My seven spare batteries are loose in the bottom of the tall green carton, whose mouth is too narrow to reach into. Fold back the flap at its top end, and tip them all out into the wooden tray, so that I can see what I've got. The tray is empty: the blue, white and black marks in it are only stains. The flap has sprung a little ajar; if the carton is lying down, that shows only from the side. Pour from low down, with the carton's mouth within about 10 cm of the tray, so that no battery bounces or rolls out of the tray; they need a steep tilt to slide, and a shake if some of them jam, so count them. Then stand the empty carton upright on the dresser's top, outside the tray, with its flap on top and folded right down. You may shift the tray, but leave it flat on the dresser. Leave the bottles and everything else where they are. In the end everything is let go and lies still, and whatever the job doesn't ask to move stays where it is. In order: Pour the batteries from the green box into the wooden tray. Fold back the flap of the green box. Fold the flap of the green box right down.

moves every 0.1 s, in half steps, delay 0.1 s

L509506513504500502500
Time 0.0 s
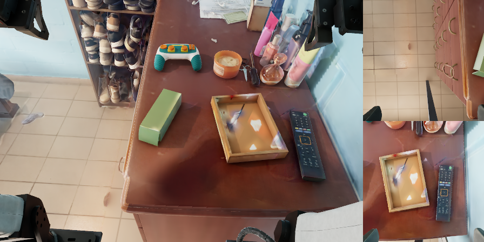C550 R565555337499590544600504494094 L429557344504589545600498494094

L519512526508498503500
L554538537511502500500
L579556547516502499500
L602568545516504496500
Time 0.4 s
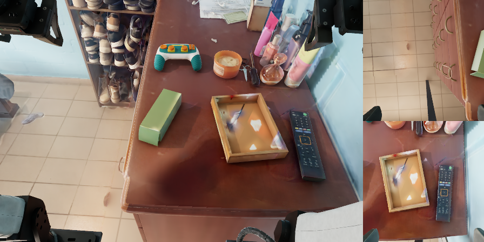C550 R565555337499590544600504494094 L436564346506590544599498489094

L610568548519502494500
L613564548521502494500
L617562547523502492500
L623560544524504491500
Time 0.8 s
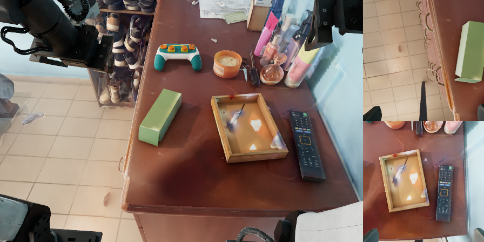C550 R565555337499590544600504494094 L455579349511590543598498479094

L629562542524506491500
L626572536522510491500
L622578531520510492500
L590578529517506495500
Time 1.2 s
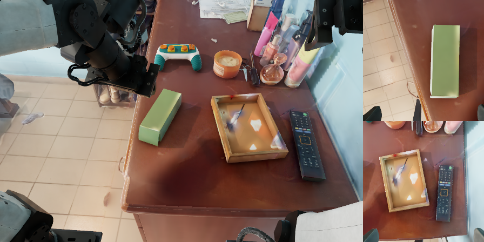C550 R565555337499590544600504494094 L476593350518587545594498467094

L564576528513504496500
L530560524509498497500
L511544520506496500500
L504522516506494500500
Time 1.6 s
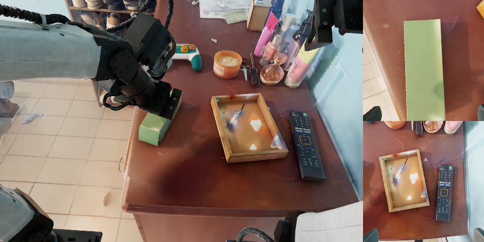C550 R565555337499590544600504494094 L486608350520587545592499462094

L501508516504494499500
L500502511504494499500
L498504510504496499500
L500504508
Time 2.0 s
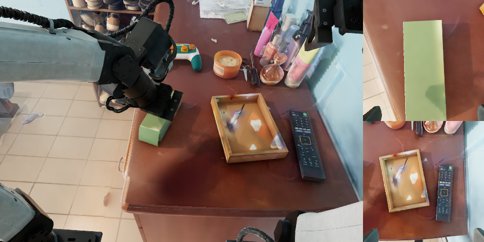C550 R565555337499590544600504494094 L486608351520587546593499462094

L497504508
L498502507
L498504504
L499504501
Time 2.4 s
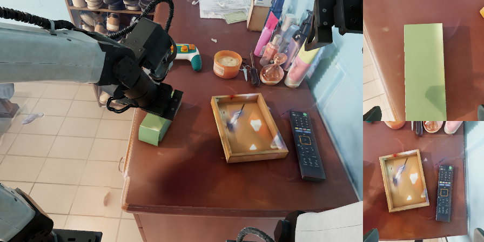C550 R565555337499590544600504494094 L486608352520586547593499463094

hold
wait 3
L504504507
L508508514503500497500
L510520523
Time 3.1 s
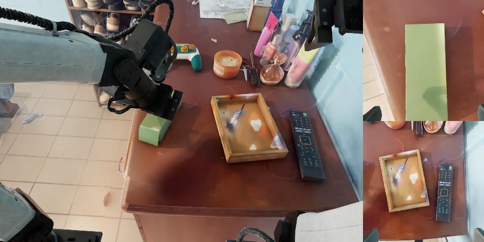C550 R565555337499590544600504494094 L486609352519586547593499464094

L512526527504500496500
L509534530
L507538531
L507536531
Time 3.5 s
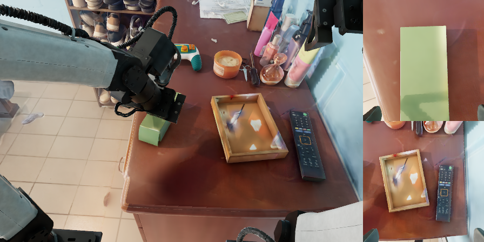C550 R565555337499590544600504494094 L488616355519586548593499464094

L510534532
L510534529
L509536527
L505530520500504500500
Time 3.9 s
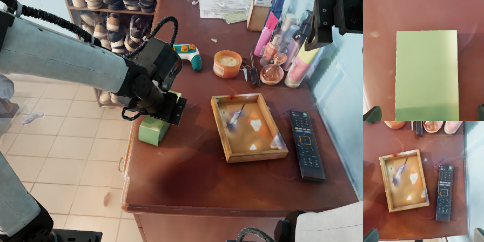C550 R565555337499590544600504494094 L489622359519586548594499466094

L504522513
L503508509
L504500507
L503498506
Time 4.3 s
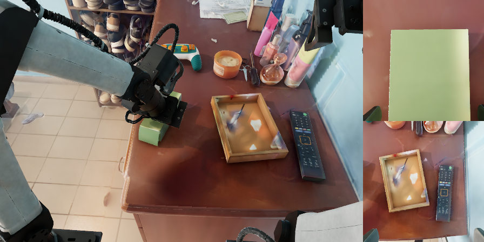C550 R565555337499590544600504494094 L489626360518586548594499466094

hold
hold
hold
hold
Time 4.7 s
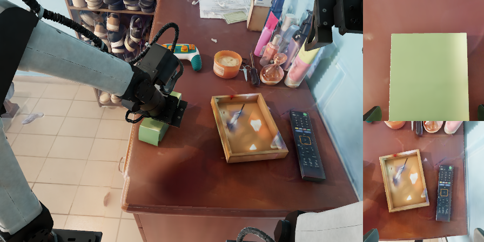C550 R565555337499590544600504494094 L489625360518585549594499466094

hold
hold
hold
hold
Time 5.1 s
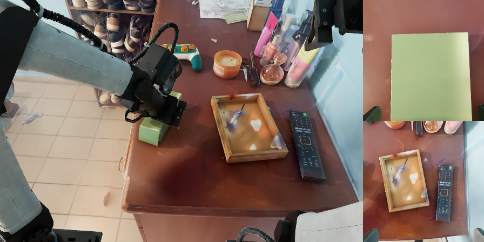C550 R565555337499590544600504494094 L489626361519586548593500464094

hold
hold
hold
R491496517510508507500 L499498501500498500491
R482492536521514514500 L499498501500498500491
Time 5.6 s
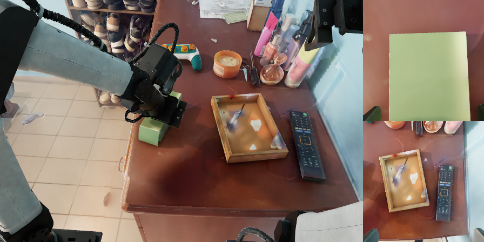C550 R565555337499590544600504493094 L489626360519586548593499464090

R456492552534520528500 L499498501500498500482
R428488564545522540500 L500498503500498500482
R410484562551522549500 L500498500500498500482
R406478560553520552500 L500498500500498500482
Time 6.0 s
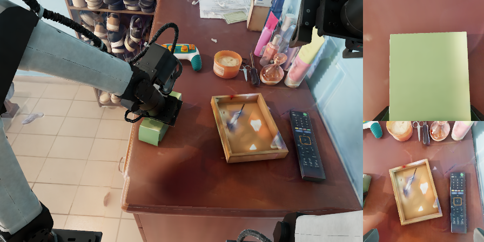C550 R557559343492583555597519486094 L489626360519586548593499464065

R410480556549518553500 L500498500499500501482
R413478553548514554500 L499500499499500501482
R419476551546510553500 L496496493494498503482
R422472545545508551500 L493492487491498503482
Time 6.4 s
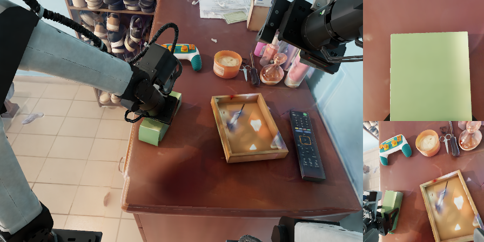C550 R545563347480572567591539485094 L489626360519586548593500464054

R426468541545506548500 L487472480483492502491
R431464537545504548500 L478452474477488502491
R436464534545504546500 L473426474466472490491
R441460530544502544500 L474404478463458480490
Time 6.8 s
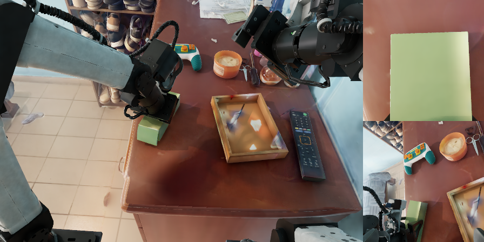C550 R535567351469557576580559489094 L487624359516590541594498467053

R445458526542502543500 L493396487462448465490
R452454522544502541500 L516394494464446452490
R456454517542502543500 L540410487461448446490
R460454513542502543500 L553426481455452443490
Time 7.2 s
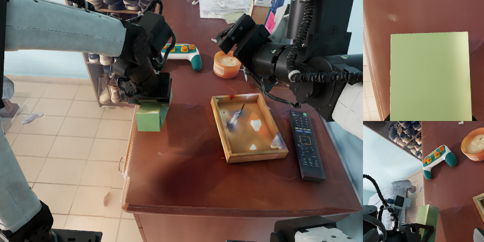C550 R526571353460541582569573497094 L486614360520594528598481492053

R463450507541502544500 L565442476448458444490
R467448500541502544500 L570454476443462447490
R470446495539504545500 L567464476434466452490
R472444488538504547500 L565460476428468455490
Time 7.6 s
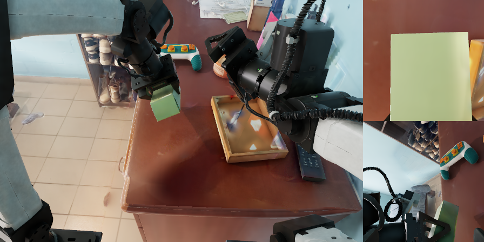C550 R520574353453525585555584505094 L494607360538592514590460519053

R477446481535502549500 L559454481424470459490
R481446477533502551500 L553448481422472463490
R484448474531500548500 L543450487421476467490
R484450474528500548500 L534450487420478470490
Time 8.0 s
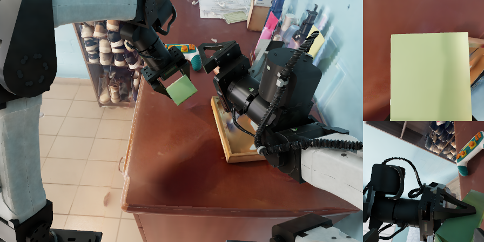C550 R514576349449510585538592512094 L502605363552585493578456546053

R485454478524500541500 L523456490432482476490
R488462484518500537500 L513460488443484479490
R489464494516500529500 L511462482457490483490
R489468500512500524500 L511464482467492485490
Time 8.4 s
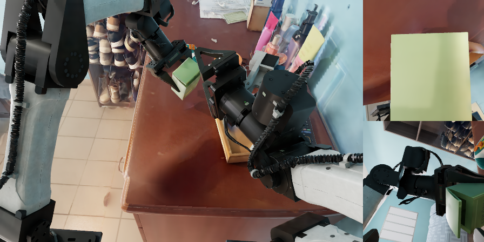C550 R510576346446496584521596518094 L504604370560577478568464563053

R490470504509502516500 L511464479475496488490
R491476505507502510500 L511466476482498489490
R497476506507504507500 L509468475483498491490
R503474506508504506500 L508468473485498490490
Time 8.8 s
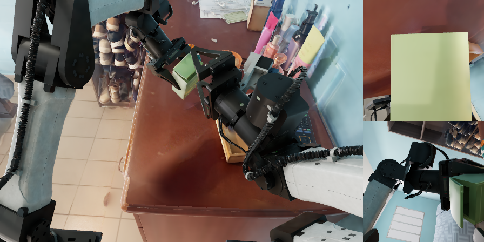C550 R508576346445495583518597518094 L504604371561575477567465565053

R503470503510504507500 L508468473485498490490
R503468503510504507500 L508468473485498490490
R503468503510504507500 L510468472485498490490
R503470503510502507500 L507470475486498491490
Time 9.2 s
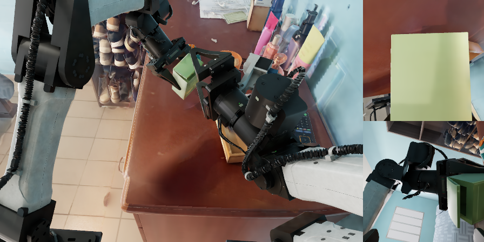C550 R508576346445494584517597518094 L505603370562574476567465566054

R501472504508502506500 L505474479489500494490
R501476504507502505500 L503478486493500495490
R501484504 L502482493
R500488503 L501486499
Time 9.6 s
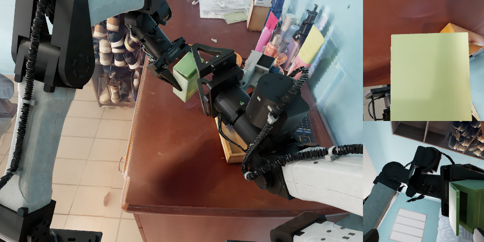C550 R508573347447490584515597521094 L505601367564571471565469569054

R499496501 L501488501
L501490504
L500492503
L500494503
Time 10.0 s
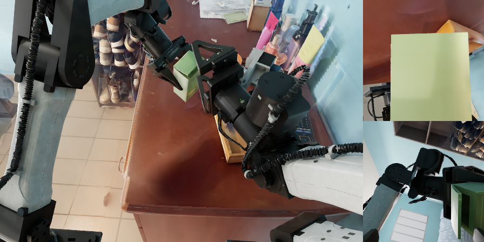C550 R508573347447489584515596522094 L505600367565571471565468569054

hold
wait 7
R495504507496506498500
R491508514494512497500
R487504518494510497500
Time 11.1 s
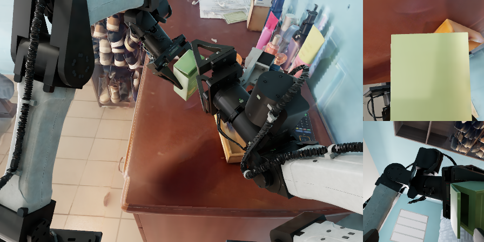C550 R507572347447489584515596522094 L505600367565571472565467569054

R486504521494506497500
R492502521496504496500
R491504522496502496500
R494510517495502494500
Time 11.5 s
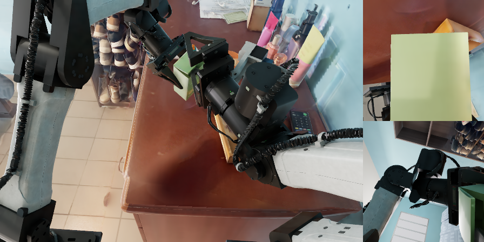C550 R504570350449489585514597521094 L505600367565571472565467568054

R495514513495502494500
R497512506495502494500
R498512504492502494500
R494502505492502494500
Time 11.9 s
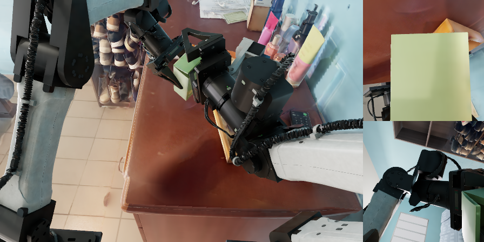C550 R503570351449489586515597521094 L505600367565571472565467568054

R490490507495504494500
R480478511496504496500
R474468516500502497500
R468470521
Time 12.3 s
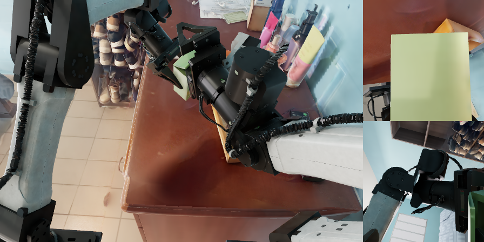C550 R500565353450490586515597520094 L505600367565571472565467568054

R465484527500500497500
R477502519497500494500
R491512511496500493500
R500512503497502494500
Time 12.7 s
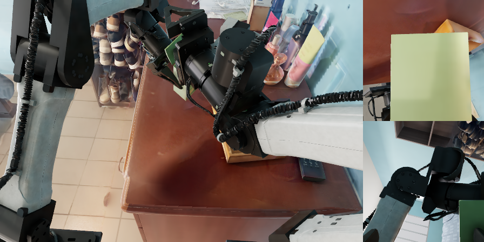C550 R495562356449489585514597520094 L505600367565571472565468568054

R501510501497502494500
R500510503497502494500
R500510503497502494500
R501510501
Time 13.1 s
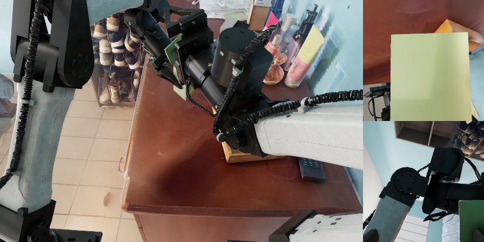C550 R495562356449489586514597520094 L505600367565571472565468568054

R501510501
R500508500
R500506500
hold
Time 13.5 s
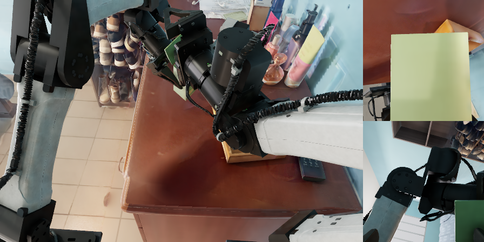C550 R496563357450491586516597519094 L505600367565571472565468568054

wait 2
R505504490
R511508482496500498500
R521512467 L501502501503500500490
R532514452494500497500 L500502503
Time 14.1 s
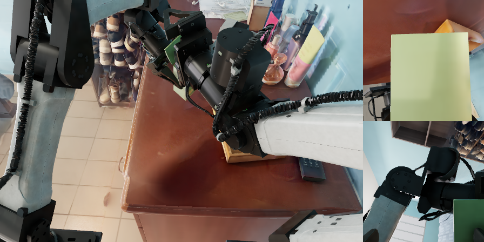C550 R496563356450492586517597519094 L505600367565571472565468568054

R539520448492502500500 L485502511515504505490
R540526452486504499500 L470504517525506509490
R543536461482506501500 L437482517540508523490
R545546466474508502500 L409462516551506534490
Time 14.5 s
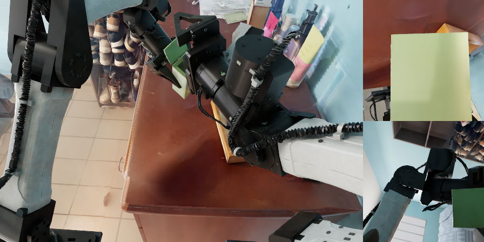C550 R501562349451492587517597518094 L504599368563574476567465566054

R546554473473510503500 L411420507555500547490
R548556478472514505500 L421388497555494556490
R549558482470514506500 L483374499553492549490
R553556484470516506500 L537370504552488539490
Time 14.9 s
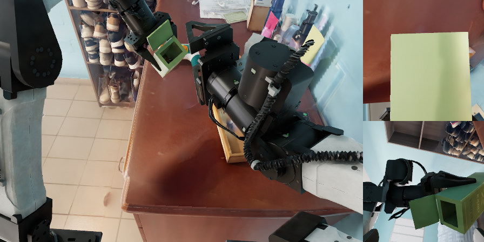C550 R506564344454500589516598509094 L492581369545589502574461555054

R554554482470518506500 L605428525545498516490
R552554482472518505500 L641486546535508500490
R552556482472518505500 L643560572523512492490
R553554484473518506500 L648608597517512489490
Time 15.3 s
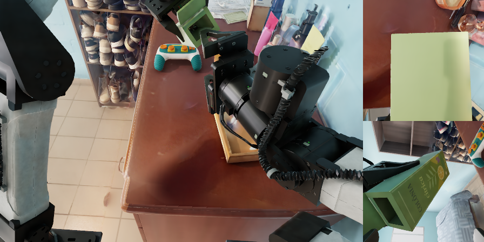C550 R513567341460507591514599498094 L512567367547587517577450539054

R552552482474518505500 L643626602519514485490
R549548482476518506500 L651612595525518480490
R547548481477518505500 L655598582531522471490
R547546481479518506500 L662596571534528469490
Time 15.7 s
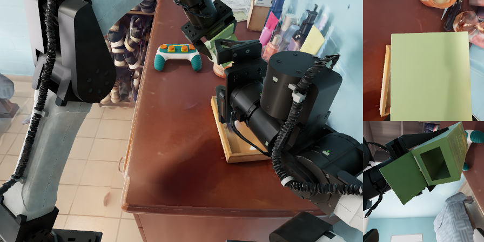C550 R519570338467515593513599489094 L529586377551585515578447534054

R548542478479518506500 L645594562536528472490
R548540478479518506500 L625598556535526476490
R546540479479518506500 L597584552535520481490
R546536479481518506500 L579566550537516484490
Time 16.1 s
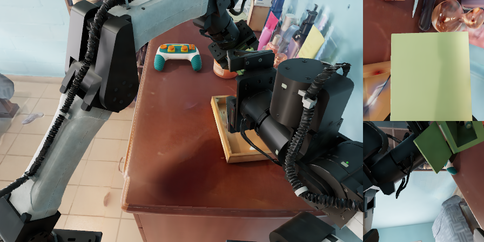C550 R523573335472520594510598482094 L544597380560578516575438521054

R545532478481520506500 L560542550543512487490
R545530475483520508500 L548528548548508490490
R546528473483520508500 L539524545554506494490
R548526472483522508500 L531510542557502496490
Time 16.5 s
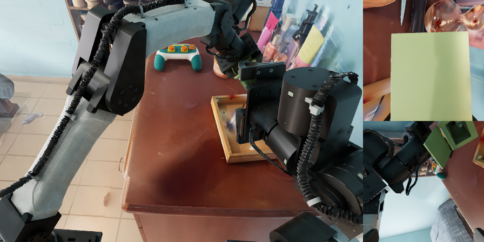C550 R529577331479528594507596473094 L549608382563575520575435510054

R551526469483524508500 L530480544562502494490
R552528468480524508500 L531442548568500488490
R555530465481528509500 L531428551571500486490
R557530461481530509500 L528436548568500488490
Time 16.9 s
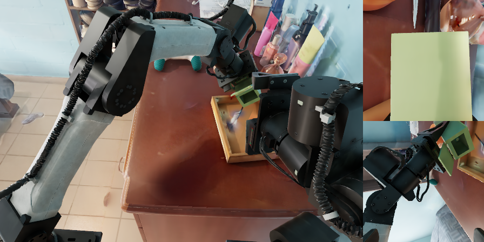C550 R535580327487534593503594466094 L549614381561574529577437498054

R555530460483528508500 L527442543564498490490
R555528460483528508500 L524444541563498491490
R548522464486526508500 L521442535557496491490
R542518469488524508500 L520446533551496491490
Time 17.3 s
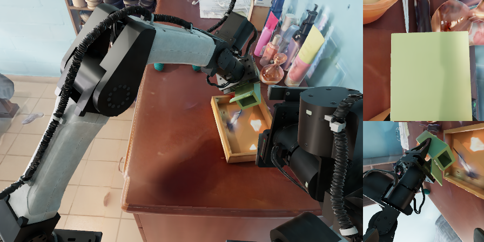C550 R541583322494540591498591459094 L550615381561570537578438488054

R531510477494518508500 L519450532543496490490
R523504484498514507500 L517454530536496491490
R517500489500512506500 L517452530532496490490
R516498494501510504500 L516454529530494491490
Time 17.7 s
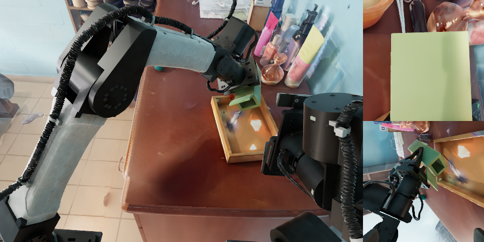C550 R544585319499544590494590456094 L550615381561568541578440483054

R512496495501508504500 L516454529529494490490
R512496495501508504500 L514452530529494490490
R510496496503506506500 L514452530529496490490
R509496497501506504500 L514452530529496490490
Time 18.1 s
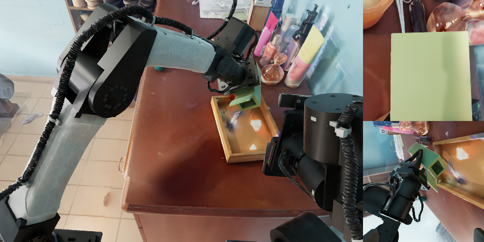C550 R545584319500544590492590457094 L550615381561567542578440482054

R506500497 L516454529526496490490
L515456527523496490490
L513460523517496489490
L512466519515498489490
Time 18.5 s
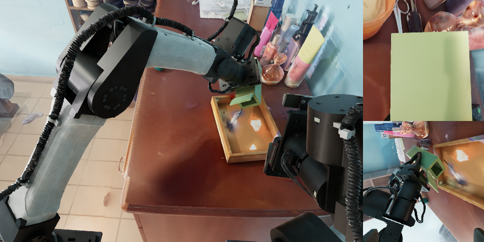C550 R545584319502544590490590457094 L551613383560564548578442479054

L512470513510500490490
L511478506506500492490
L507488502
L504496499
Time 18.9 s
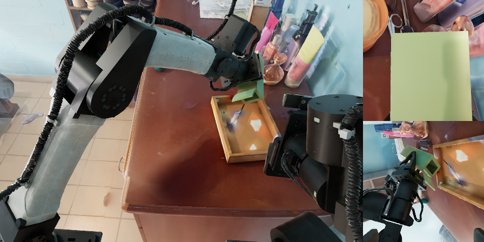C550 R545584319502544590490590457094 L552610385563559551576440476054

hold
L500504497
L500504497
L500504497
L500504497
L500504497
L500504497
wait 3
L500488508518498499490
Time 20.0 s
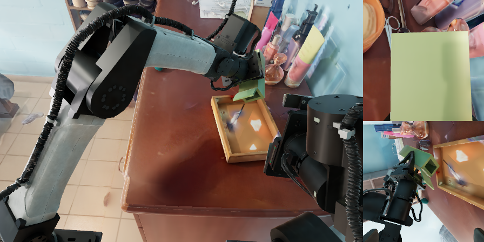C550 R546584319502544590490590457094 L552609385563558551576439476054

L502470520537496499490
L502462514554494499490
L502450511566494501490
L501448507564494501490
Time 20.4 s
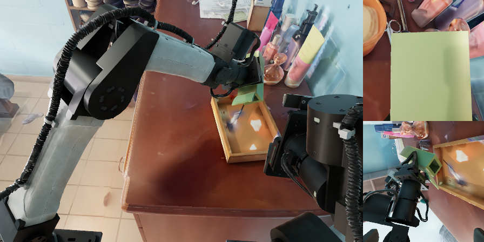C550 R546584319502544590490590457094 L552611384562552559577444469054

L503448506558494501490
L500444511551492499490
L495446513547492497490
L494446514544492497490
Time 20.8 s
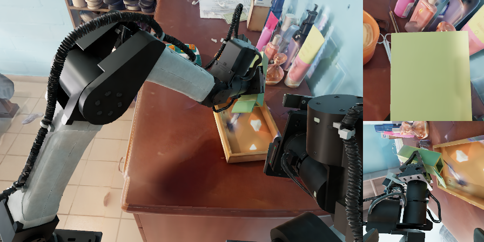C550 R546584319502544590490590457094 L552609381561540568578453458054

L494446511544492497490
L494446508544490497490
L494446503544490497490
L496444501544490497490
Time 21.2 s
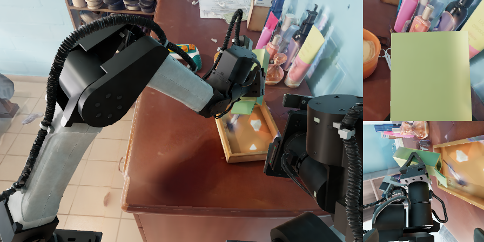C550 R546584319502544590490590457094 L552606380560529575579460453054

L493444501544490497490
L490444501543490496490
L489448500543488496490
L487450495543488496490
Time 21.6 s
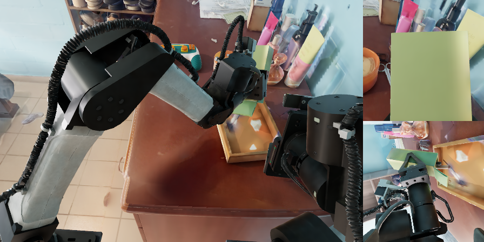C550 R546584319502544590490590457094 L552601379558516580579467449054

L488452490545486496490
L485460484547486497490
L482470481547484500490
L482486478544484503490
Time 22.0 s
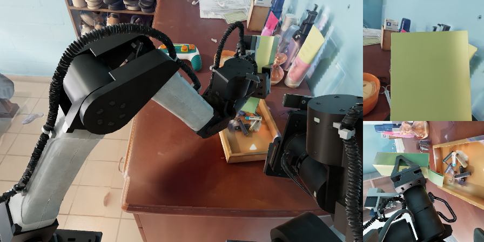C550 R546584319502544590490590457094 L552592376556498583579473445054

L482504478539484504490
L488538484528486510490
L495570488516490515490
L497582497505492517490
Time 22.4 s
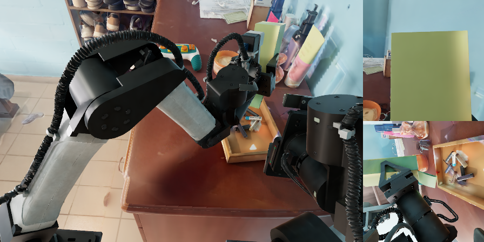C550 R546584319502544590490590457094 L550583372551477583581481445054

L499580501499494517490
L498574504497496517490
L500572506497496517490
L500576506495496518490
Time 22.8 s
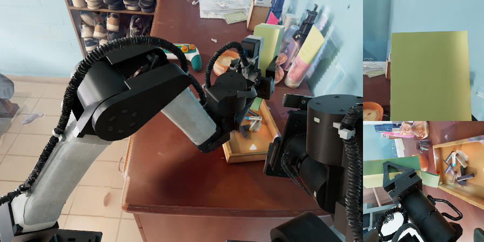C550 R546584319502544590490590457094 L550584371550476583582482445054

L500576506495496518490
L500574506494498517490
L501558504495498513490
L500532503498498507490
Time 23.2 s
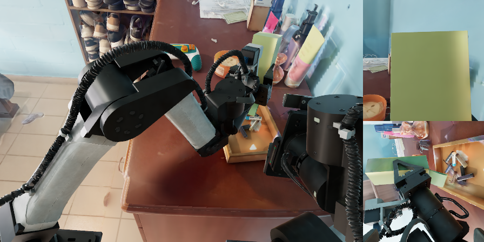C550 R546584319502544590490590457094 L550592372551481584583487446054

L501506501
L500494503
L501492501
L501492501
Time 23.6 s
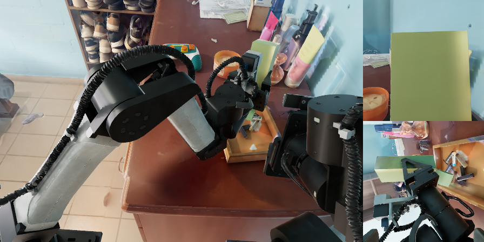C550 R546584319502544590490590457094 L550594372551482584584488447054

L501492501
L501492501
L501492501
L503492500
L501492501
L501492501
R497488511507502502491 L503498506491504503490
R494476522514502503491 L505502509481506506490
R483464540520502504482 L489500529460508507490
R474462554521502505482 L471490548442508505490
R467468561520502504482 L447470560432502495490
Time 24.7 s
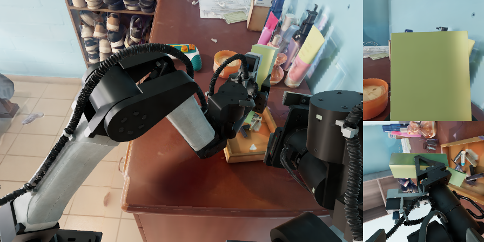C550 R544580322502538593489592463071 L550598374553495585584485447054

R465472560520502504482 L431468564424496486490
R467474555520504504482 L437486550419492483490
R467474553521506505482 L451504535414488481490
R466476551521506505482 L465506519414484481490
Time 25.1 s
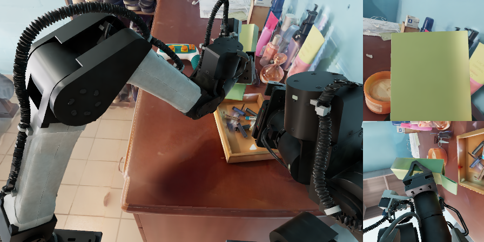C550 R539577330502531595490594469045 L540592387547518586584463461054

R466476548522508506482 L473498509416480480490
R466474548522510506482 L479484498419474474490
R463472548525512507482 L481472491420468473490
R459472547528514507484 L479478481420464470490
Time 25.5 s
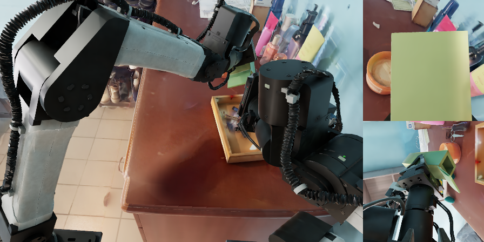C550 R533575337504525597489596475020 L540589390543539581582446482054

R456470544528516507488 L476494474418462470490
R452468536529518508491 L462532465415462473490
R448464532531520507500 L452570460407464477490
R445462523531518510500 L434598455405464479490
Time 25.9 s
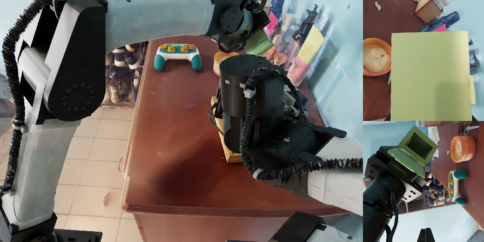C550 R524575344509517598490598484000 L541576390542552574568428512054

R446454518532516514500 L425602455406464478490
R448452515529514517500 L414596446409464475490
R447456514528512518500 L412586443412466473490
R451468515522510515500 L406582434415466473490
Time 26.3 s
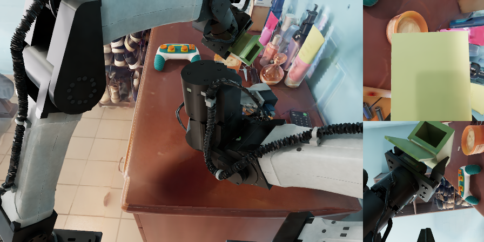C550 R513574347515505599488599496000 L531588388541573555550432553054

R456478514518508513500 L398574423415468476490
R465484519512504510500 L403548419427470477490
R471488524510502507500 L412518420440474479490
R482492525507500505500 L433498431458482484490
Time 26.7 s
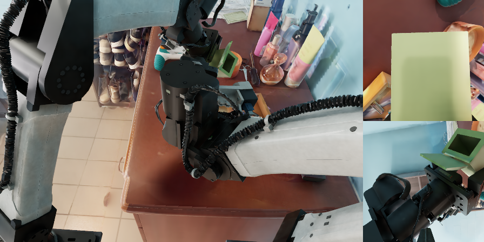C550 R507573350518500598484599503000 L517602384541584536534449579054

R489498524501500501500 L448492439468488489490
R492500515 L464492446475494496490
R492498512 L474494451479496498490
R490504510 L478492455480496499490
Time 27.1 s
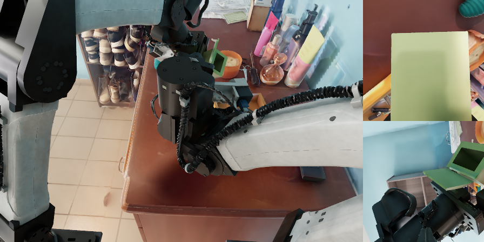C550 R507572351519499598483599505000 L513602382543584533528453584054

R490506510 L478492455482496501490
R490506510 L476492457482498501490
R490506510 L476492457482498501490
R491504508 L476494459483498502490
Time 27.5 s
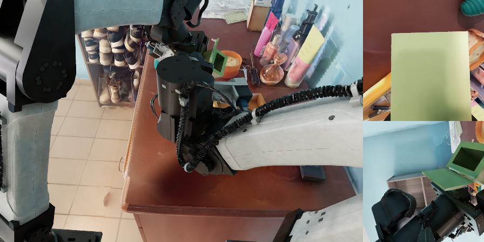C550 R507572351519499598484599504000 L513601381544584532528454584054

R493504504 L480500467486498502490
R494504503 L485508475488498505490
R494504503 L491516484491500505490
R496504501 L493514490493500504490
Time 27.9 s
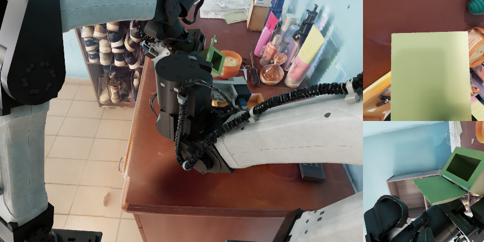C550 R506572352518499598484599504000 L511599377544585528527458587054

L497510497
L500508500
L500506503
L501506504
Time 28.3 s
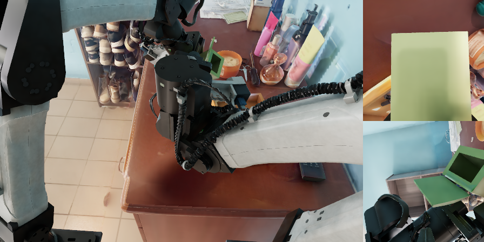C550 R506573352517499598484599504000 L510600376543587526527460588054

L501506504
L501506504
L501504504
L503506503
L503504503
L503504503
L503504503
L503504503
R504504513500498500500 L503504503
R509508527500496500500 L503504503
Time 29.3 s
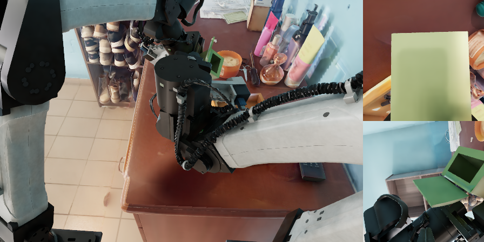C550 R506573353517499598484599503000 L510600376543587526527460588054

R517510533 L503504503
R520508530
R526500514504494504500
R535500500504494504500 L503496503
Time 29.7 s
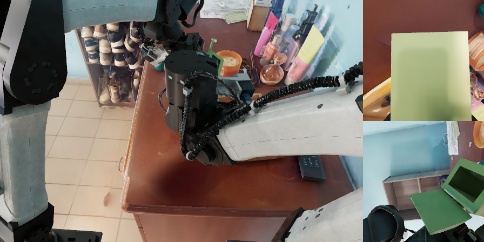C550 R510575358518501598485599502000 L510601376542587526527461588054

R546504493507494505500 L503496503
R556504489510496507500 L501496501
R553508495512498510500 L501496501
R544514500514498509500 L501496501
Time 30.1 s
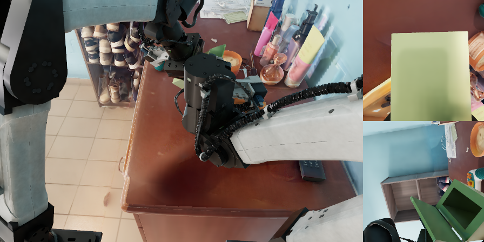C550 R517578358517502598485599501000 L510601376542587526527461588054

R532520505512498508500 L501496501
R521532511510498505500 L501496501
R507538513506498503500 L501496501
R497534514504498502500 L501496501
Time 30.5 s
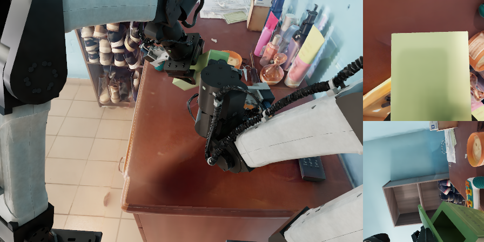C550 R522585361519500598484599503000 L510601376542587526527461588054

R490524510 L501496501
R488516508504498502500 L501496501
R491508503 L503494500
R493508501 L506494497
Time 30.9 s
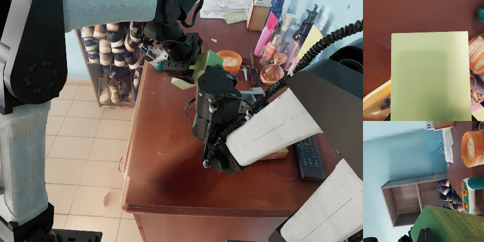C550 R521588363518499598483598504000 L509601377541587527526460588054

R497510497497500497500 L506494497
R499512499 L506494497
R503510483495502494500 L506494497
R508506468495502494500 L506494497
R513500450493502493500 L509494495499504496490
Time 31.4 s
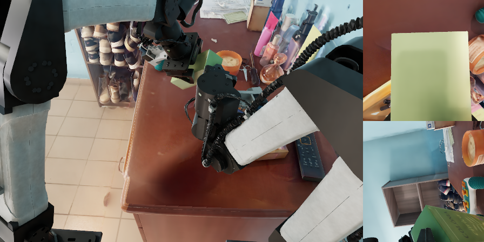C550 R521588363519499598483598504000 L509601377541587527526461588054

R517494433493502493500 L510494493499504496490
R505484432497500497500 L500492492493506487490
R494482440499496499500 L492488491487508480490
R479490451499488501500 L469484490472506464490
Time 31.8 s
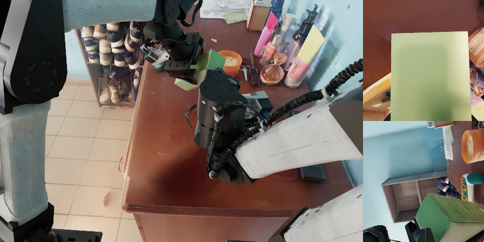C550 R519584354514499599483598503000 L512600375549585521527463589054

R470498459500482503500 L439482494461504452490
R469504466500480503500 L417492490450498446490
R464506470500476503500 L412506476440496447490
R466502472501478504500 L418518462436498445490
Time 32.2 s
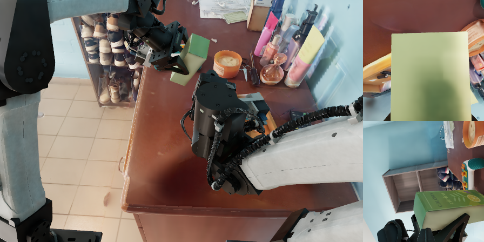C550 R515583350507500600482598502000 L503595379568573513515469594054

R468498472504480504500 L425524458437498444490
R478500477503486503500 L435556462447496451490
R487502480503490503500 L440582468456494462490
R494498484503494503500 L464590470468498478490
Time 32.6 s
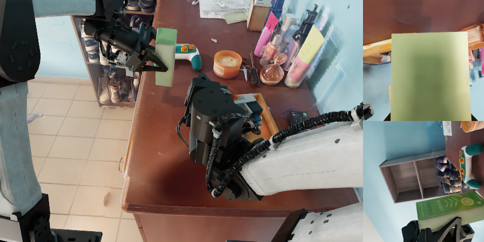C550 R510583348499500600481598500000 L489597380584555504504487599054

R498498486503494503500 L484586477479500489490
R499500487 L497568476486502494490
R502500487 L498558474486502497490
R502500487 L498550472483502497490
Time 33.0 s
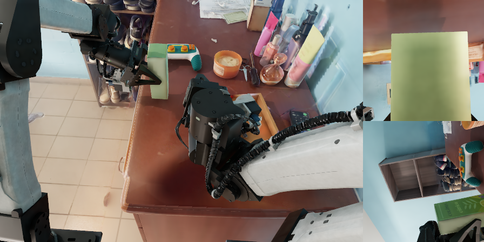C550 R509583348498500600481598500000 L486606379586551502501493600054

R502498487 L497548470482502498490
R502494490504498504500 L497544467480502496490
R500488494505498506500 L497538467482502498490
R500490497 L498536469482502498490
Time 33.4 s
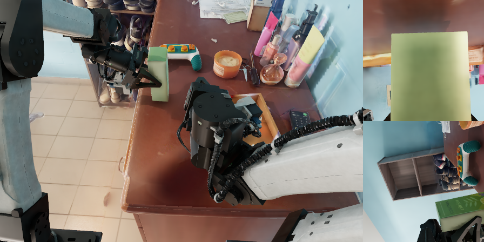C550 R510584347497500600481598499000 L486608379586550502501493600054

R500494497 L497534470482502498490
R500496500 L497534467482502498490
L497534467482502498490
L495530472482502498490
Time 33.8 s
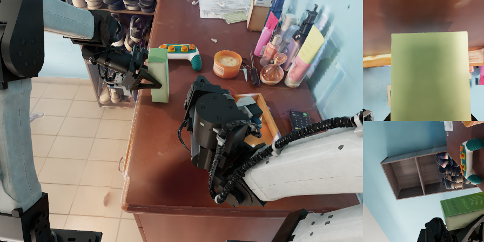C550 R510583346496498600479598501000 L486610378587550502502494600054

L496518481487502498490
L498504489493502498490
L497500491493500501490
L497500491493500501490
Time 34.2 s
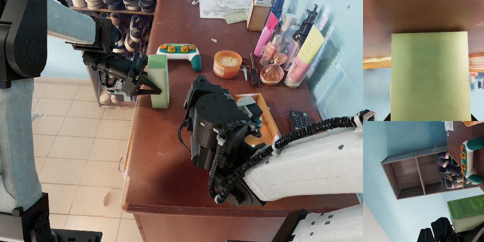C550 R510583346496498600479598501000 L486612377587549499503498600054

L499500496
hold
hold
hold
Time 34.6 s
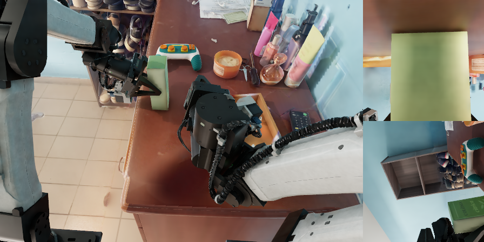C550 R509583346496498600479598501000 L486613375587549497503500600054

hold
hold
L498500504501498501532
L498500504501498501532
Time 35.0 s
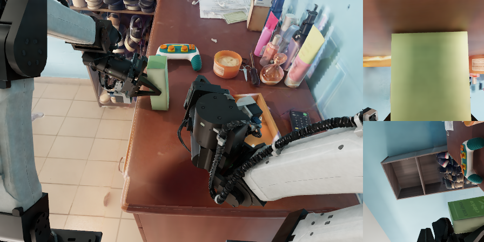C550 R509583346496498600479598501000 L486612375587549497503500600059

L498500504501498501521
L498502504
L498502504
L497502503
L497502500500500503500
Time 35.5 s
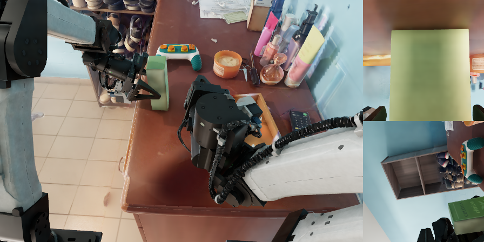C550 R509583346496498600479598501000 L486612375588548497503501600084

L496504496
L483492488497502503500
L468480480494504503500
L444456478494504503500
L429434479496506501500
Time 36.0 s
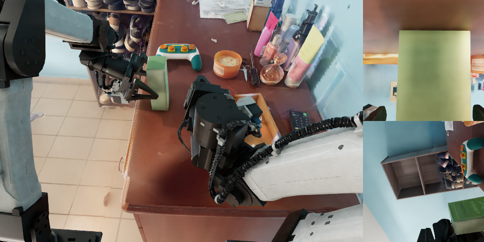C550 R509583346496498600479598501000 L482610375587548496502503600084

L427420483
L433416483499506501500
L457434486499504501500
L476458486499504501500
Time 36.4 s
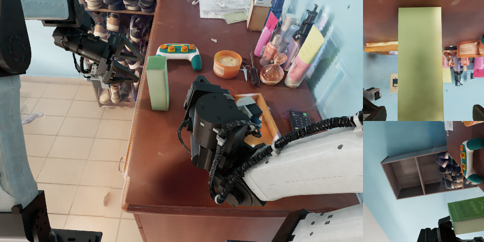C550 R509583346496498600479598501000 L470597378587548500501499600084

L494478484
L499488484
L501496486
L501498486
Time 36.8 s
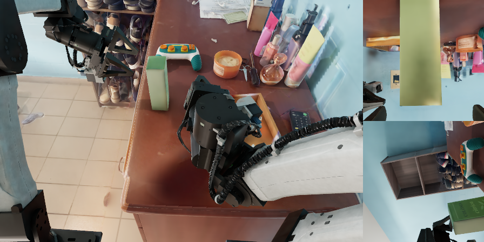C550 R509583346496498600479598501000 L470595378588548499501500600084

L500498489
L500498489
L499500490
L499500493
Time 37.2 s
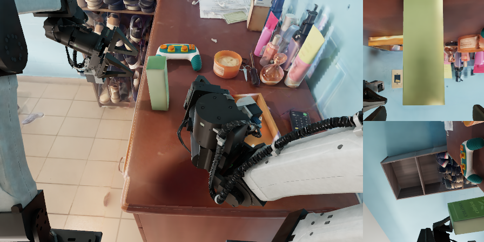C550 R509583346496498600479598501000 L470595377588548498502500600084

hold
hold
hold
hold
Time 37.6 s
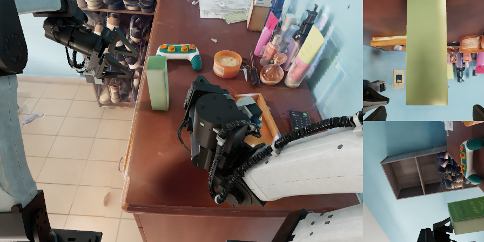C550 R509583346496498600479598501000 L470595376587549497503501600084

hold
hold
R500500500500500500540
R500500500500500500540
R500500500500500500540
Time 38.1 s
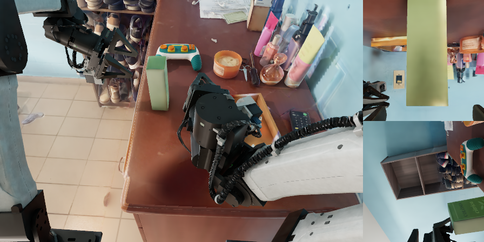C550 R509583346496498600479598501039 L469595376587549497503501600084

R500500500500500500540
R500500500500500500540
R500500500500500500528
R500500500500500500512
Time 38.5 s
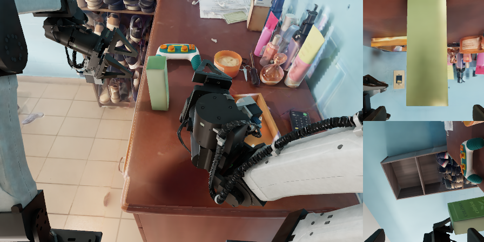C550 R509583346496498600479598501089 L469595376587549497503501600084

R500500500500500500504
hold
hold
hold
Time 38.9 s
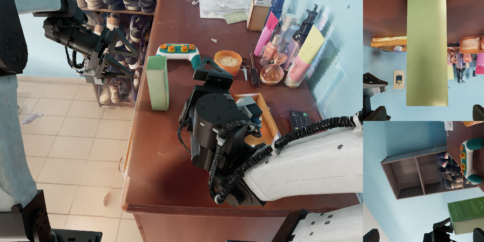C550 R509583346496498600479598501093 L469595376587549497503501600084

hold
hold
hold
hold
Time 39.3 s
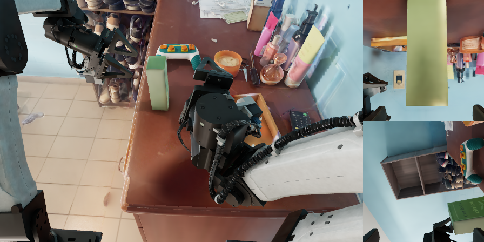C550 R509583346496498600479598501093 L469595376587549497503501600084

hold
hold
hold
hold
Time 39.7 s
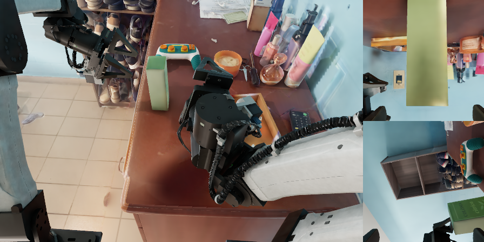C550 R509583346496498600479598501093 L469595376587549497503501600084

hold
hold
hold
hold
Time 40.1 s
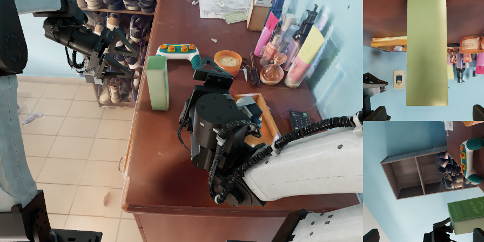C550 R509583346496498600479598501093 L469595376587549497503501600084

done
